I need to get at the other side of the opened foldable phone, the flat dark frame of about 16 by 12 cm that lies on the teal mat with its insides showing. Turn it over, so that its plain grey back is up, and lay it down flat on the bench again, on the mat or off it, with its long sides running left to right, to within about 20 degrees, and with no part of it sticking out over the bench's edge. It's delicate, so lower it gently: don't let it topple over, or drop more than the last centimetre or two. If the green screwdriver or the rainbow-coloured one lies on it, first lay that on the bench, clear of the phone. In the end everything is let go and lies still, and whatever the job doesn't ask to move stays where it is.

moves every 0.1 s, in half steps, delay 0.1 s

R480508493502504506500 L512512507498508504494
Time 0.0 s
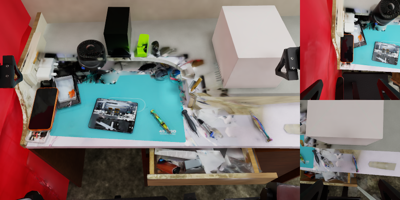C558 R590605337496588547600502506092 L412607329500588547600498504092

R461518488505506512500 L527522513498518508494
R419536472513514525491 L555548527497538518483
R384538463524522537491 L574564541495552528486
R364538458530530545488 L582570550498562536479
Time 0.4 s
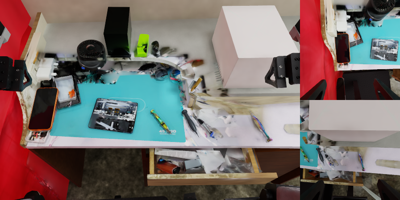C558 R578613332489588546599510505085 L421614332504591542599502486073

R362532470534538550493 L581568556502566538486
R369534480533544555490 L577572562502566540479
R373536488533550557492 L577578566502568540485
R375532492533556559489 L581578566502568540478
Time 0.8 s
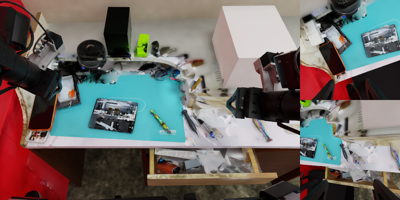C558 R553625320473580554595530502072 L437627339505592538585516450045

R374526496535560562493 L581578566502570540485
R376520500535562566490 L583578566502570540479
R376516502535564570492 L583580564502570540486
R372516502535564572489 L581580562502570538483
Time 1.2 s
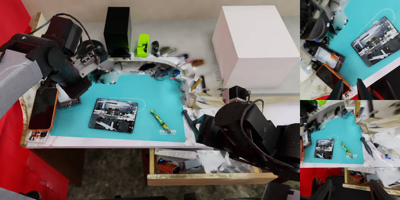C558 R531636312465567566586551494060 L453641348503594534557526422018

R368520498533562572492 L579578562502568538489
R372522500534558576493 L559572563503554530489
R378520504532554581500 L541562566507540522500
R384526509530550585500 L517558567511524512500
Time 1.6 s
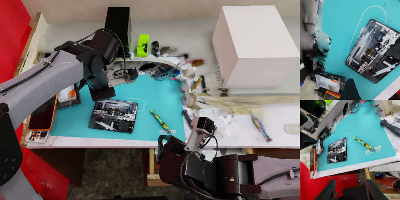C558 R509648308466551579571569485050 L465657355499596529526529408000

R389536513528546583500 L505560566510512508500
R390540511526542583500 L499564564510506504500
R386536509524538585500 L491572561506502504500
R380524508524534587500 L486564549504500504500
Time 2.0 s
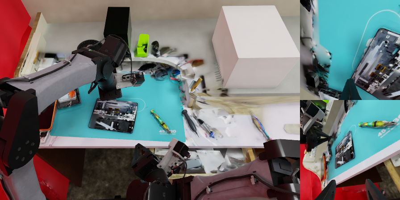C558 R492666308469534589548586484050 L467667363499594533521532408000

R382522508522532585500 L488552537
R412520512521528573500 L491530524
R441520517521522561500 L491516514
R473508517518518543500 L488510509
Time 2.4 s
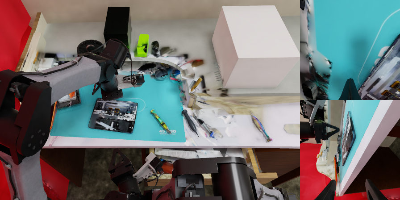C558 R475676309470515594516598489050 L467672367499594534520533408000

R487500517515514529500 L488510507
R497484514511510520500 L486512505
R500482510509508512500 L486510503
R504488506506508506500 L486512503
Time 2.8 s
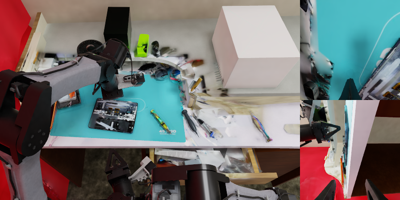C558 R472677310470507595503600494050 L467672367500594535520534408000

R506496506504508500500 L486512503
R506504506504508498500 L486512503
R506506506502508496500 L486512503
R506506506502506496500 L486512503
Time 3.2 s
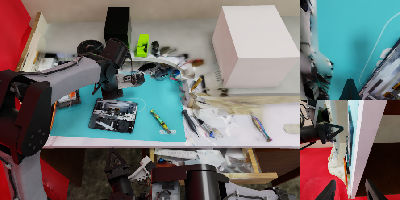C558 R472675310470505595501600495050 L467672367500594535520534408000

R506506506502506496500 L488510503
R506508506502506496500 L490506502
R506508506502506496500 L494500500
R506508506502506496500 L498498500
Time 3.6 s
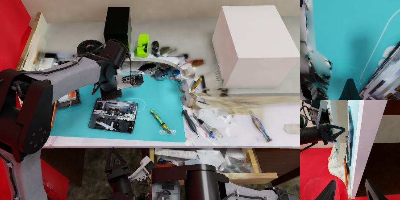C558 R472675310470505595501600495050 L465673368499594534520533408000

R506508506502506496500
R506508506502506496500
R506506504502506496500
R504504504
R502500504
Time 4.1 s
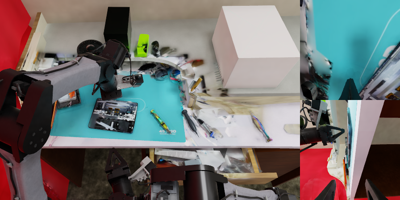C558 R473676310472505596502600495050 L465673368498594534520533408000

hold
hold
hold
hold
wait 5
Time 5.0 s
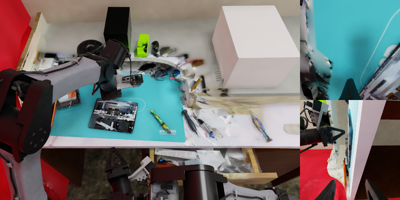C558 R473676311473505596502600496050 L465673368498594534520534408000

L500504498
L498510496
L498512496
L498518496
L498524496
L498524494
L498526496
L500530496
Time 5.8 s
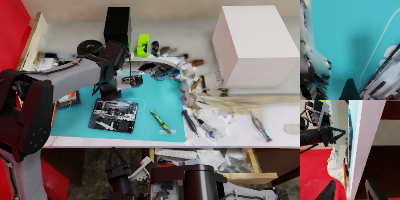C558 R473676311473505596502600496050 L465674367498594534520534408000

L500530496
L498532496
L498532496
L500528496
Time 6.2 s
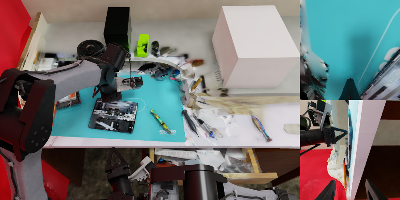C558 R473676311473505596502600496050 L465677367498594534520534408000

L498530496
L500530498
L500530496
L498534494
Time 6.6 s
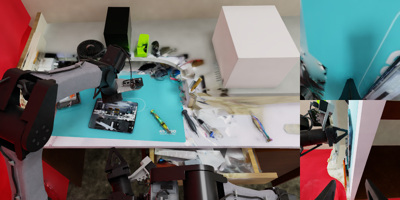C558 R473676311473505596502600496050 L465678368498594535520535408000

L498540492
L500500500500500500500
L500500500
hold
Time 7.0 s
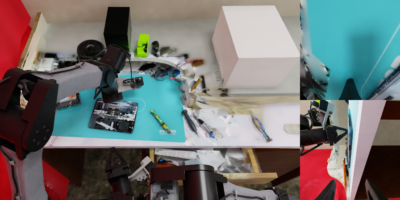C558 R473676311473505596502600496050 L465678369499593537521536409000

hold
L497502484
L495504470
L490504450
L487506433
L482504421
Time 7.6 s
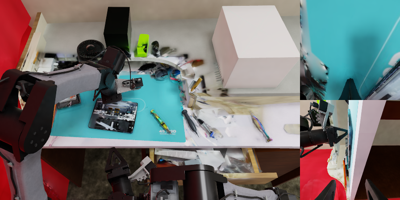C558 R473676311473505596503600496050 L464678366498593538521537410000

L484504421
L486504423
L488504424
L489504426
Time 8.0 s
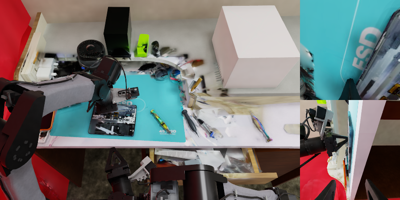C558 R473676311473505596503600496050 L461678357498593538520538409000

L489504426
L489504428
L489504434
L491504444
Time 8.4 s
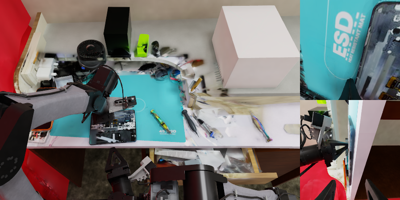C558 R473676311473505596503600496050 L459678348497593538520538409000

L492504452
L494504456
L494504458
L494504458
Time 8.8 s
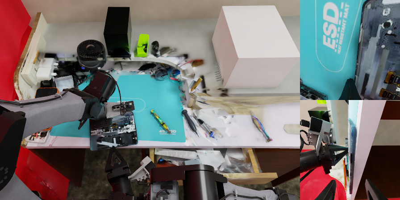C558 R473676311473505596503600496050 L458678344497592538520538410000

L496504462
L496504462
L496502462
L496504464
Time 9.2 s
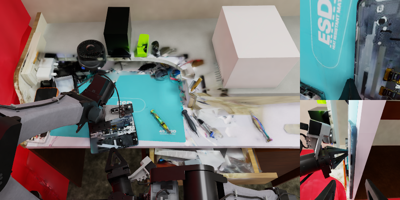C558 R473676311473505596503600496050 L457678342497592538520538410000

L498504468
L501504472
L501504474
L501504474
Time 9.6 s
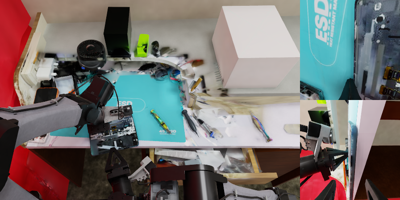C558 R473676311473505596503600496050 L457678341497592538520538410000

L501504474
L501502478
L501502486
L502502492
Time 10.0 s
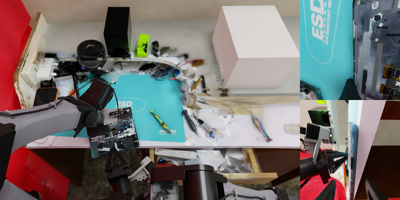C558 R473676311473505596503600496050 L457678339497592538521538410000

L502502492
L502502492
L502502492
L502502492
L502502492
L502502494
L502502494
L500502496
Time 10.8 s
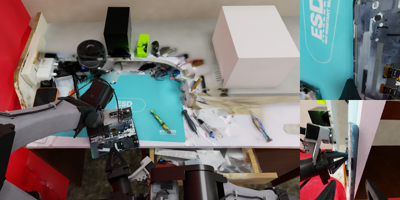C558 R473676311473505596503600496050 L457678339497593538521537410000

L502502496
L500502496
L500502496
L502502496
L502502496
L502502496
L502502496
L502502496
L500502496
R500500500500500500492 L498500502
R500500500500500500492 L498496508
R502500502500500500483 L495476516
R504500506500500500487 L495456524
R506500510500500500490 L483420525502498496514
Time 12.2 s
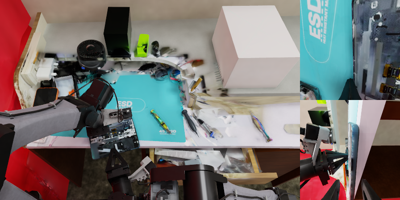C558 R473676311473505596503600496031 L456678338497594534521534408000

R509498512500500500495 L471390525508494494509
R506498508 L451366514512488491522
R504498502 L436360503512484491515
L426366492510482492526
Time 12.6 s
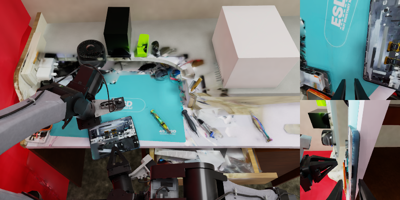C558 R474676313475505597503600496027 L450661338498593536529535411024

R502498498 L423370484506482492517
R502498498500496500490 L425374480504484492525
R502498498500496500490 L427374481506484492517
R502498498500496500486 L441398485506490494515
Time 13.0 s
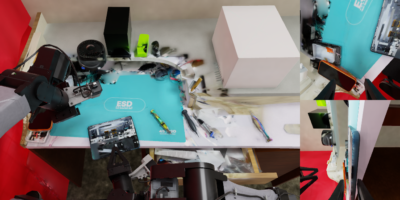C558 R474676313475505597503600496019 L437642334498593537542535416058

R502498498500496502491 L455420488504494496506
R502498498500496502487 L478450497
R498494498500496502492 L490466506
R498496498500496500494 L497474514508504500500
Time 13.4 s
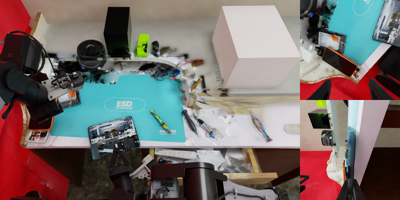C558 R474676313475505597503600496008 L432635330498594534546531417063

R498498498500496500494 L495474520512502499500
R498498498500496500494 L495472524514502499500
L495472526514502499500
L495472526514502499500
L493470526514502499500
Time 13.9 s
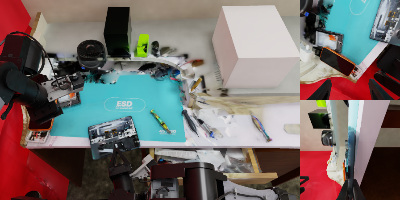C558 R474676313475505597503600496008 L432636330499594533545530416063

L493470526514502501500
L493472526514502501500
L493470526514500501500
L493470526514500501500
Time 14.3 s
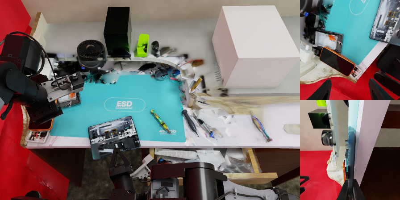C558 R475676313474505597503600496008 L432636329499594533545530416063

L493470526514500501500
L493470528514500501500
L493470528514500501500
L493474524514500501500
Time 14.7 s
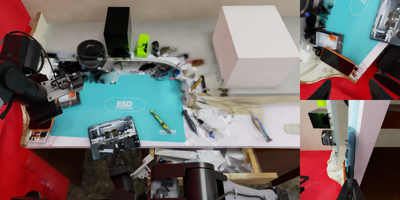C558 R475676313474505596503600496008 L432635330499594534545531416063

L493480522512500501500
L493480522512500501500
L493480522512500501500
L493480522512500501500
L493480522512500501500
L495480522512502501500
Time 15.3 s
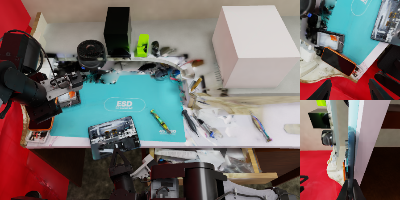C558 R475676313474505596503600496008 L432634330499594535545531417063

L497484520510502500500
L499490514508500500500
L500492510
L502494508
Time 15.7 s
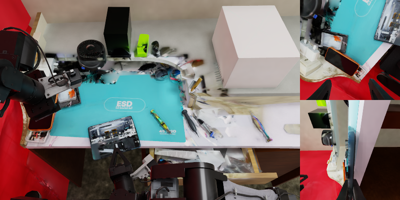C558 R475676313474505596503600496008 L431633332499593537545534417063

L502494508
L500494508
L502494508
L502494508
R500484500 L496488506
R500468500 L488484505
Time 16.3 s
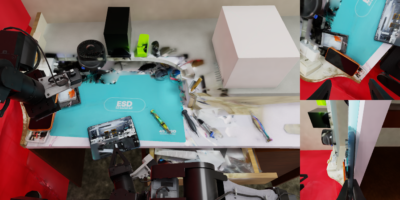C558 R474676313473505596503600496008 L431633332499593537545534417063

R502434504503502484494 L474470503
R502406510507504470494 L464460498
R503388520514506447494 L459454490
R503386528517508429494 L459458484496506498500
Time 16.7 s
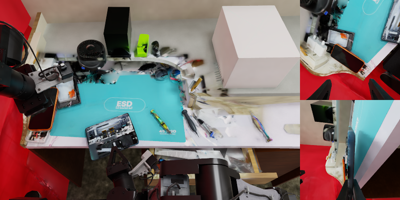C558 R473666313470508595518598498008 L424626334497591542547538421063

R508408532520506411494 L473474481492508498500
R508426532519506399494 L485486481490508498500
R501434530521504395494 L499504484488508497500
R499432530521502397494 L504512490490506496500
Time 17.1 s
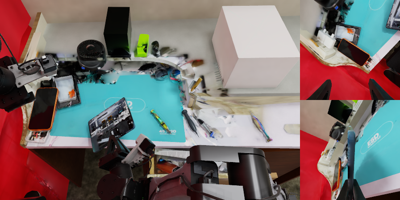C558 R474655317473513595562578507007 L419620332497590543546539420063

R502432532521500397494 L506516494490504496500
R502432534519500397494 L506516496492504496500
R502434534519498397494 L506516496492502496500
R502436534519496397494 L506514498492502496500
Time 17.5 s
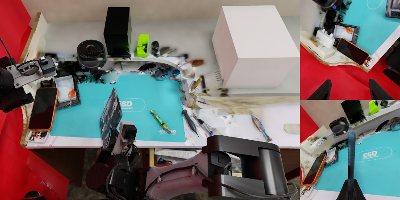C558 R473650321476520595593533516007 L419620332497591542545539420063

R506442532519494397494 L506514498492502496500
R506444534519492397494 L506514498492502496500
R504446534519490401494 L506514498492502496500
R502446536517490403494 L506514498492502496500
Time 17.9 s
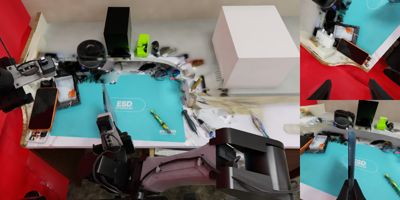C558 R472649324480527594594477527007 L419620332497591542545539420063

R502452536517488403494 L506514498492502496500
R500456536518488405494 L504512498494502496500
R500470536515486403494 L502508500
R500484536515484403494 L502504498
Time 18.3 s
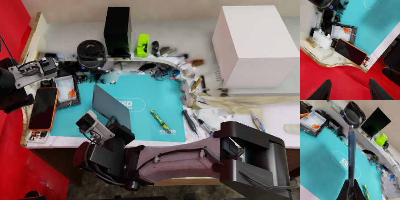C558 R472648328483533593566433535007 L420622331499592540545536418063

R498504536515482403494
R498526536513482401494
R494548534512482409494
R492556532512484421494
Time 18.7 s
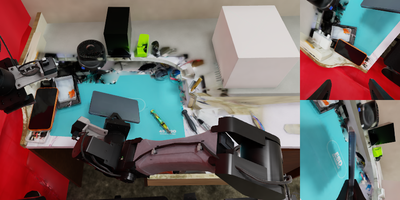C558 R472654331488539591519411541007 L420622331499592540545536418063

R491548526514492449494
R489536523515498475494
R487524521516504497494
R487518521516508509494
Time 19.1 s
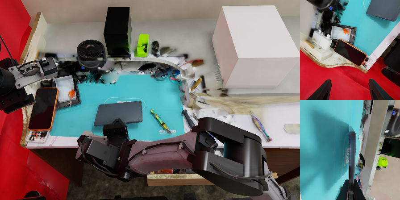C558 R472664332490542590491410542007 L420622331499592540545536418063

R493522518514510509494
R497524516514512507494
R503522514512512505494
R505518514510510504494
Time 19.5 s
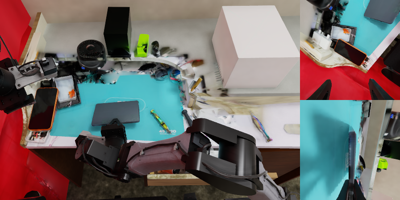C558 R471666333489540591495408540007 L420622331499592540545536418063

R507516512510510502494
R507516512510510502494
R507516512510510502494
R507516512510510502494
R509516512510510502494
R509516512510510502494
R508512510508510500494
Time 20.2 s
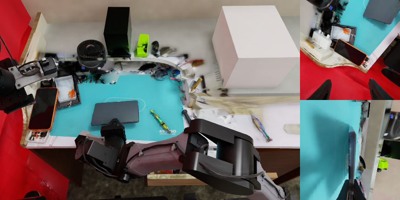C558 R470666334489539591496408539007 L420622331499592540545536418063

R510512510508508500494
R510512510506508500494
R510512508506508500494
R510512508506508500494
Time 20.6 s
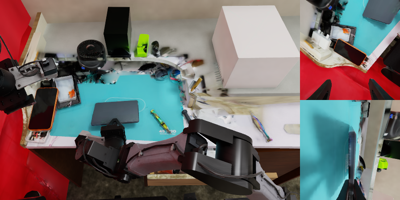C558 R470666334489539592496408538007 L420622331499592539545535418063

R510512510506508500494
R510512508506508500494
R510512508506508500494
R510512508506508500494
R510512510506508500494
R510512508506508500494
R510510508506508498494
R508510508506508498494
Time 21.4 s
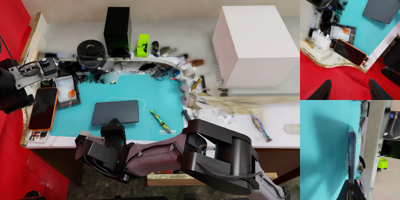C558 R470667334489538592496407538007 L420622331499592539545535418063

R508510508506508498494
R508508506504506498494
R508508506504506498494
R508508506504506498494
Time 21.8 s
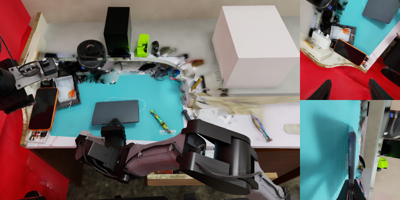C558 R470667334490537592496407537007 L420622331499592539545535418063

R508508506504506498514
R508508508504506498500
R508508508502506498511
R506502510502506500500
R504500508502506500511
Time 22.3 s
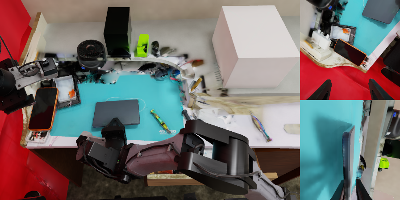C558 R471668334491538592495408538019 L420622331499592539545535418063

R502500508500506502511
R502500508500506502517
R500500508500506504512
R496498508498506506515
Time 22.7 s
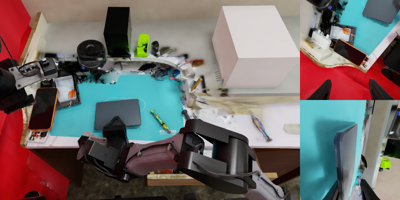C558 R472670335492540591492408539040 L420622331499592539545535418063

R494496508496506508510
R494494508486506507506
R490492508478506509500
R492494506468506508500
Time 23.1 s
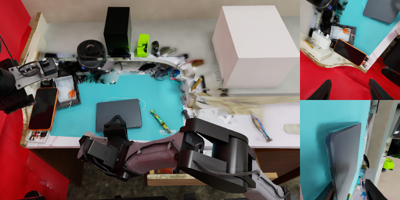C558 R472671335493545589492411544049 L420622331499592539545535418063

R494496502464506506500
R496496498462504504500
R498498494460504504500
R500498492460504504500
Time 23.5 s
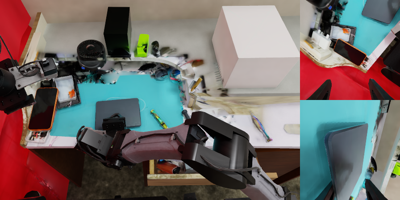C558 R472672336494560580493420559049 L420622331499592539545535418063

R499498488460504504500
R501498480468504502500
R501496472474504501500
R500492466482504503500
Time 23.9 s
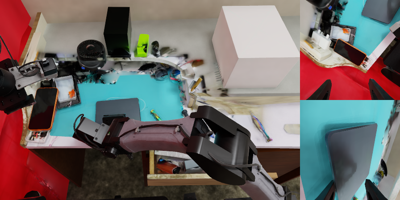C558 R472672335494572569493431572049 L420622331499592539545535418063

R498488462484504503500
R500458460488504503510
R500424456490502502510
R498388452492500502516
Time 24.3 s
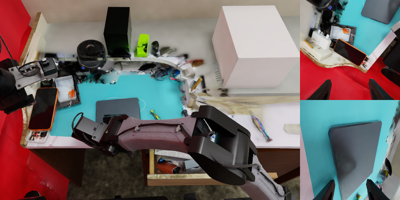C558 R473672332496576565494435576058 L420622331499592539545535418063

R496352452496502506512
R492362468500504510512
R499374476503504512507
R509396478502504506500
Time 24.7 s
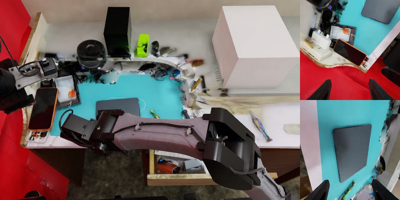C558 R471658327495577563494437577074 L420622331499592539545535418063

R509422482
R501432484502504508500
R501446488504504508500
R500448490504504510500
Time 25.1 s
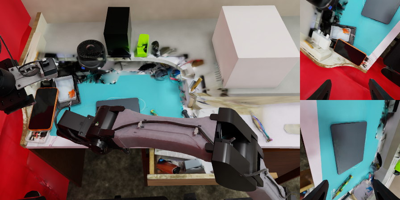C558 R473655326498578562492438578075 L420622331499592539545535418063

R494446492505502512500
R492446492505502512500
R492446492505502512500
R492446492507502512500
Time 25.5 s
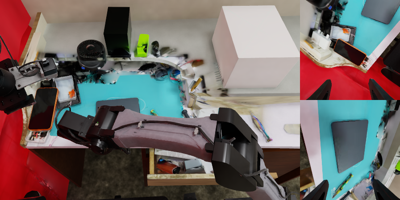C558 R473655326499578562492438578075 L420622331499592539545535418063

R492446492507502514500
R492446492505502514500
R492446494505502514500
R492448492507502514500
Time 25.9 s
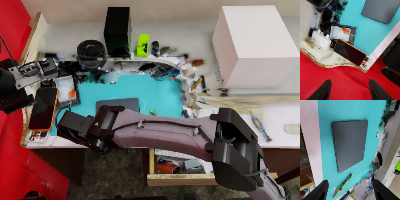C558 R473655326498578562492438578075 L420622331499592539545535418063

R492446492507502514500
R492446494505502514500
R492446494505502514500
R492446492507502514500
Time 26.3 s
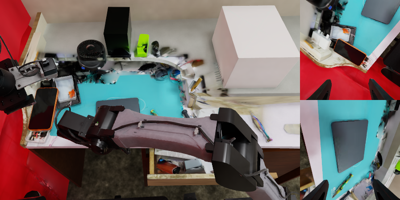C558 R473655326498578562492438578075 L420622331499592539545535418063

R492446492507502514500
R492448494505502514500
R492446494507502514500
R492446492507502514500
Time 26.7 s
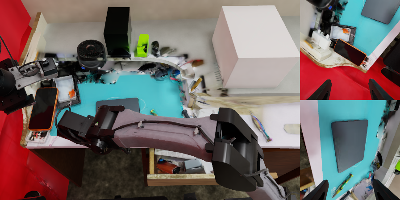C558 R473655326498578562492438578075 L420622331499592539545535418063

R492448494505502514500
R492448494505502514500
R492448492507502514500
R492448492507502514500
R492446494507502514500
R492446492505502512500
R492448492505502512500
R492446494507502514500
R492448494507502514500
R492448492507502514500
R492448494505502514500
R492448494505502512500
R492448494507502514500
R492448494507502514500
R492448494507502514500
done
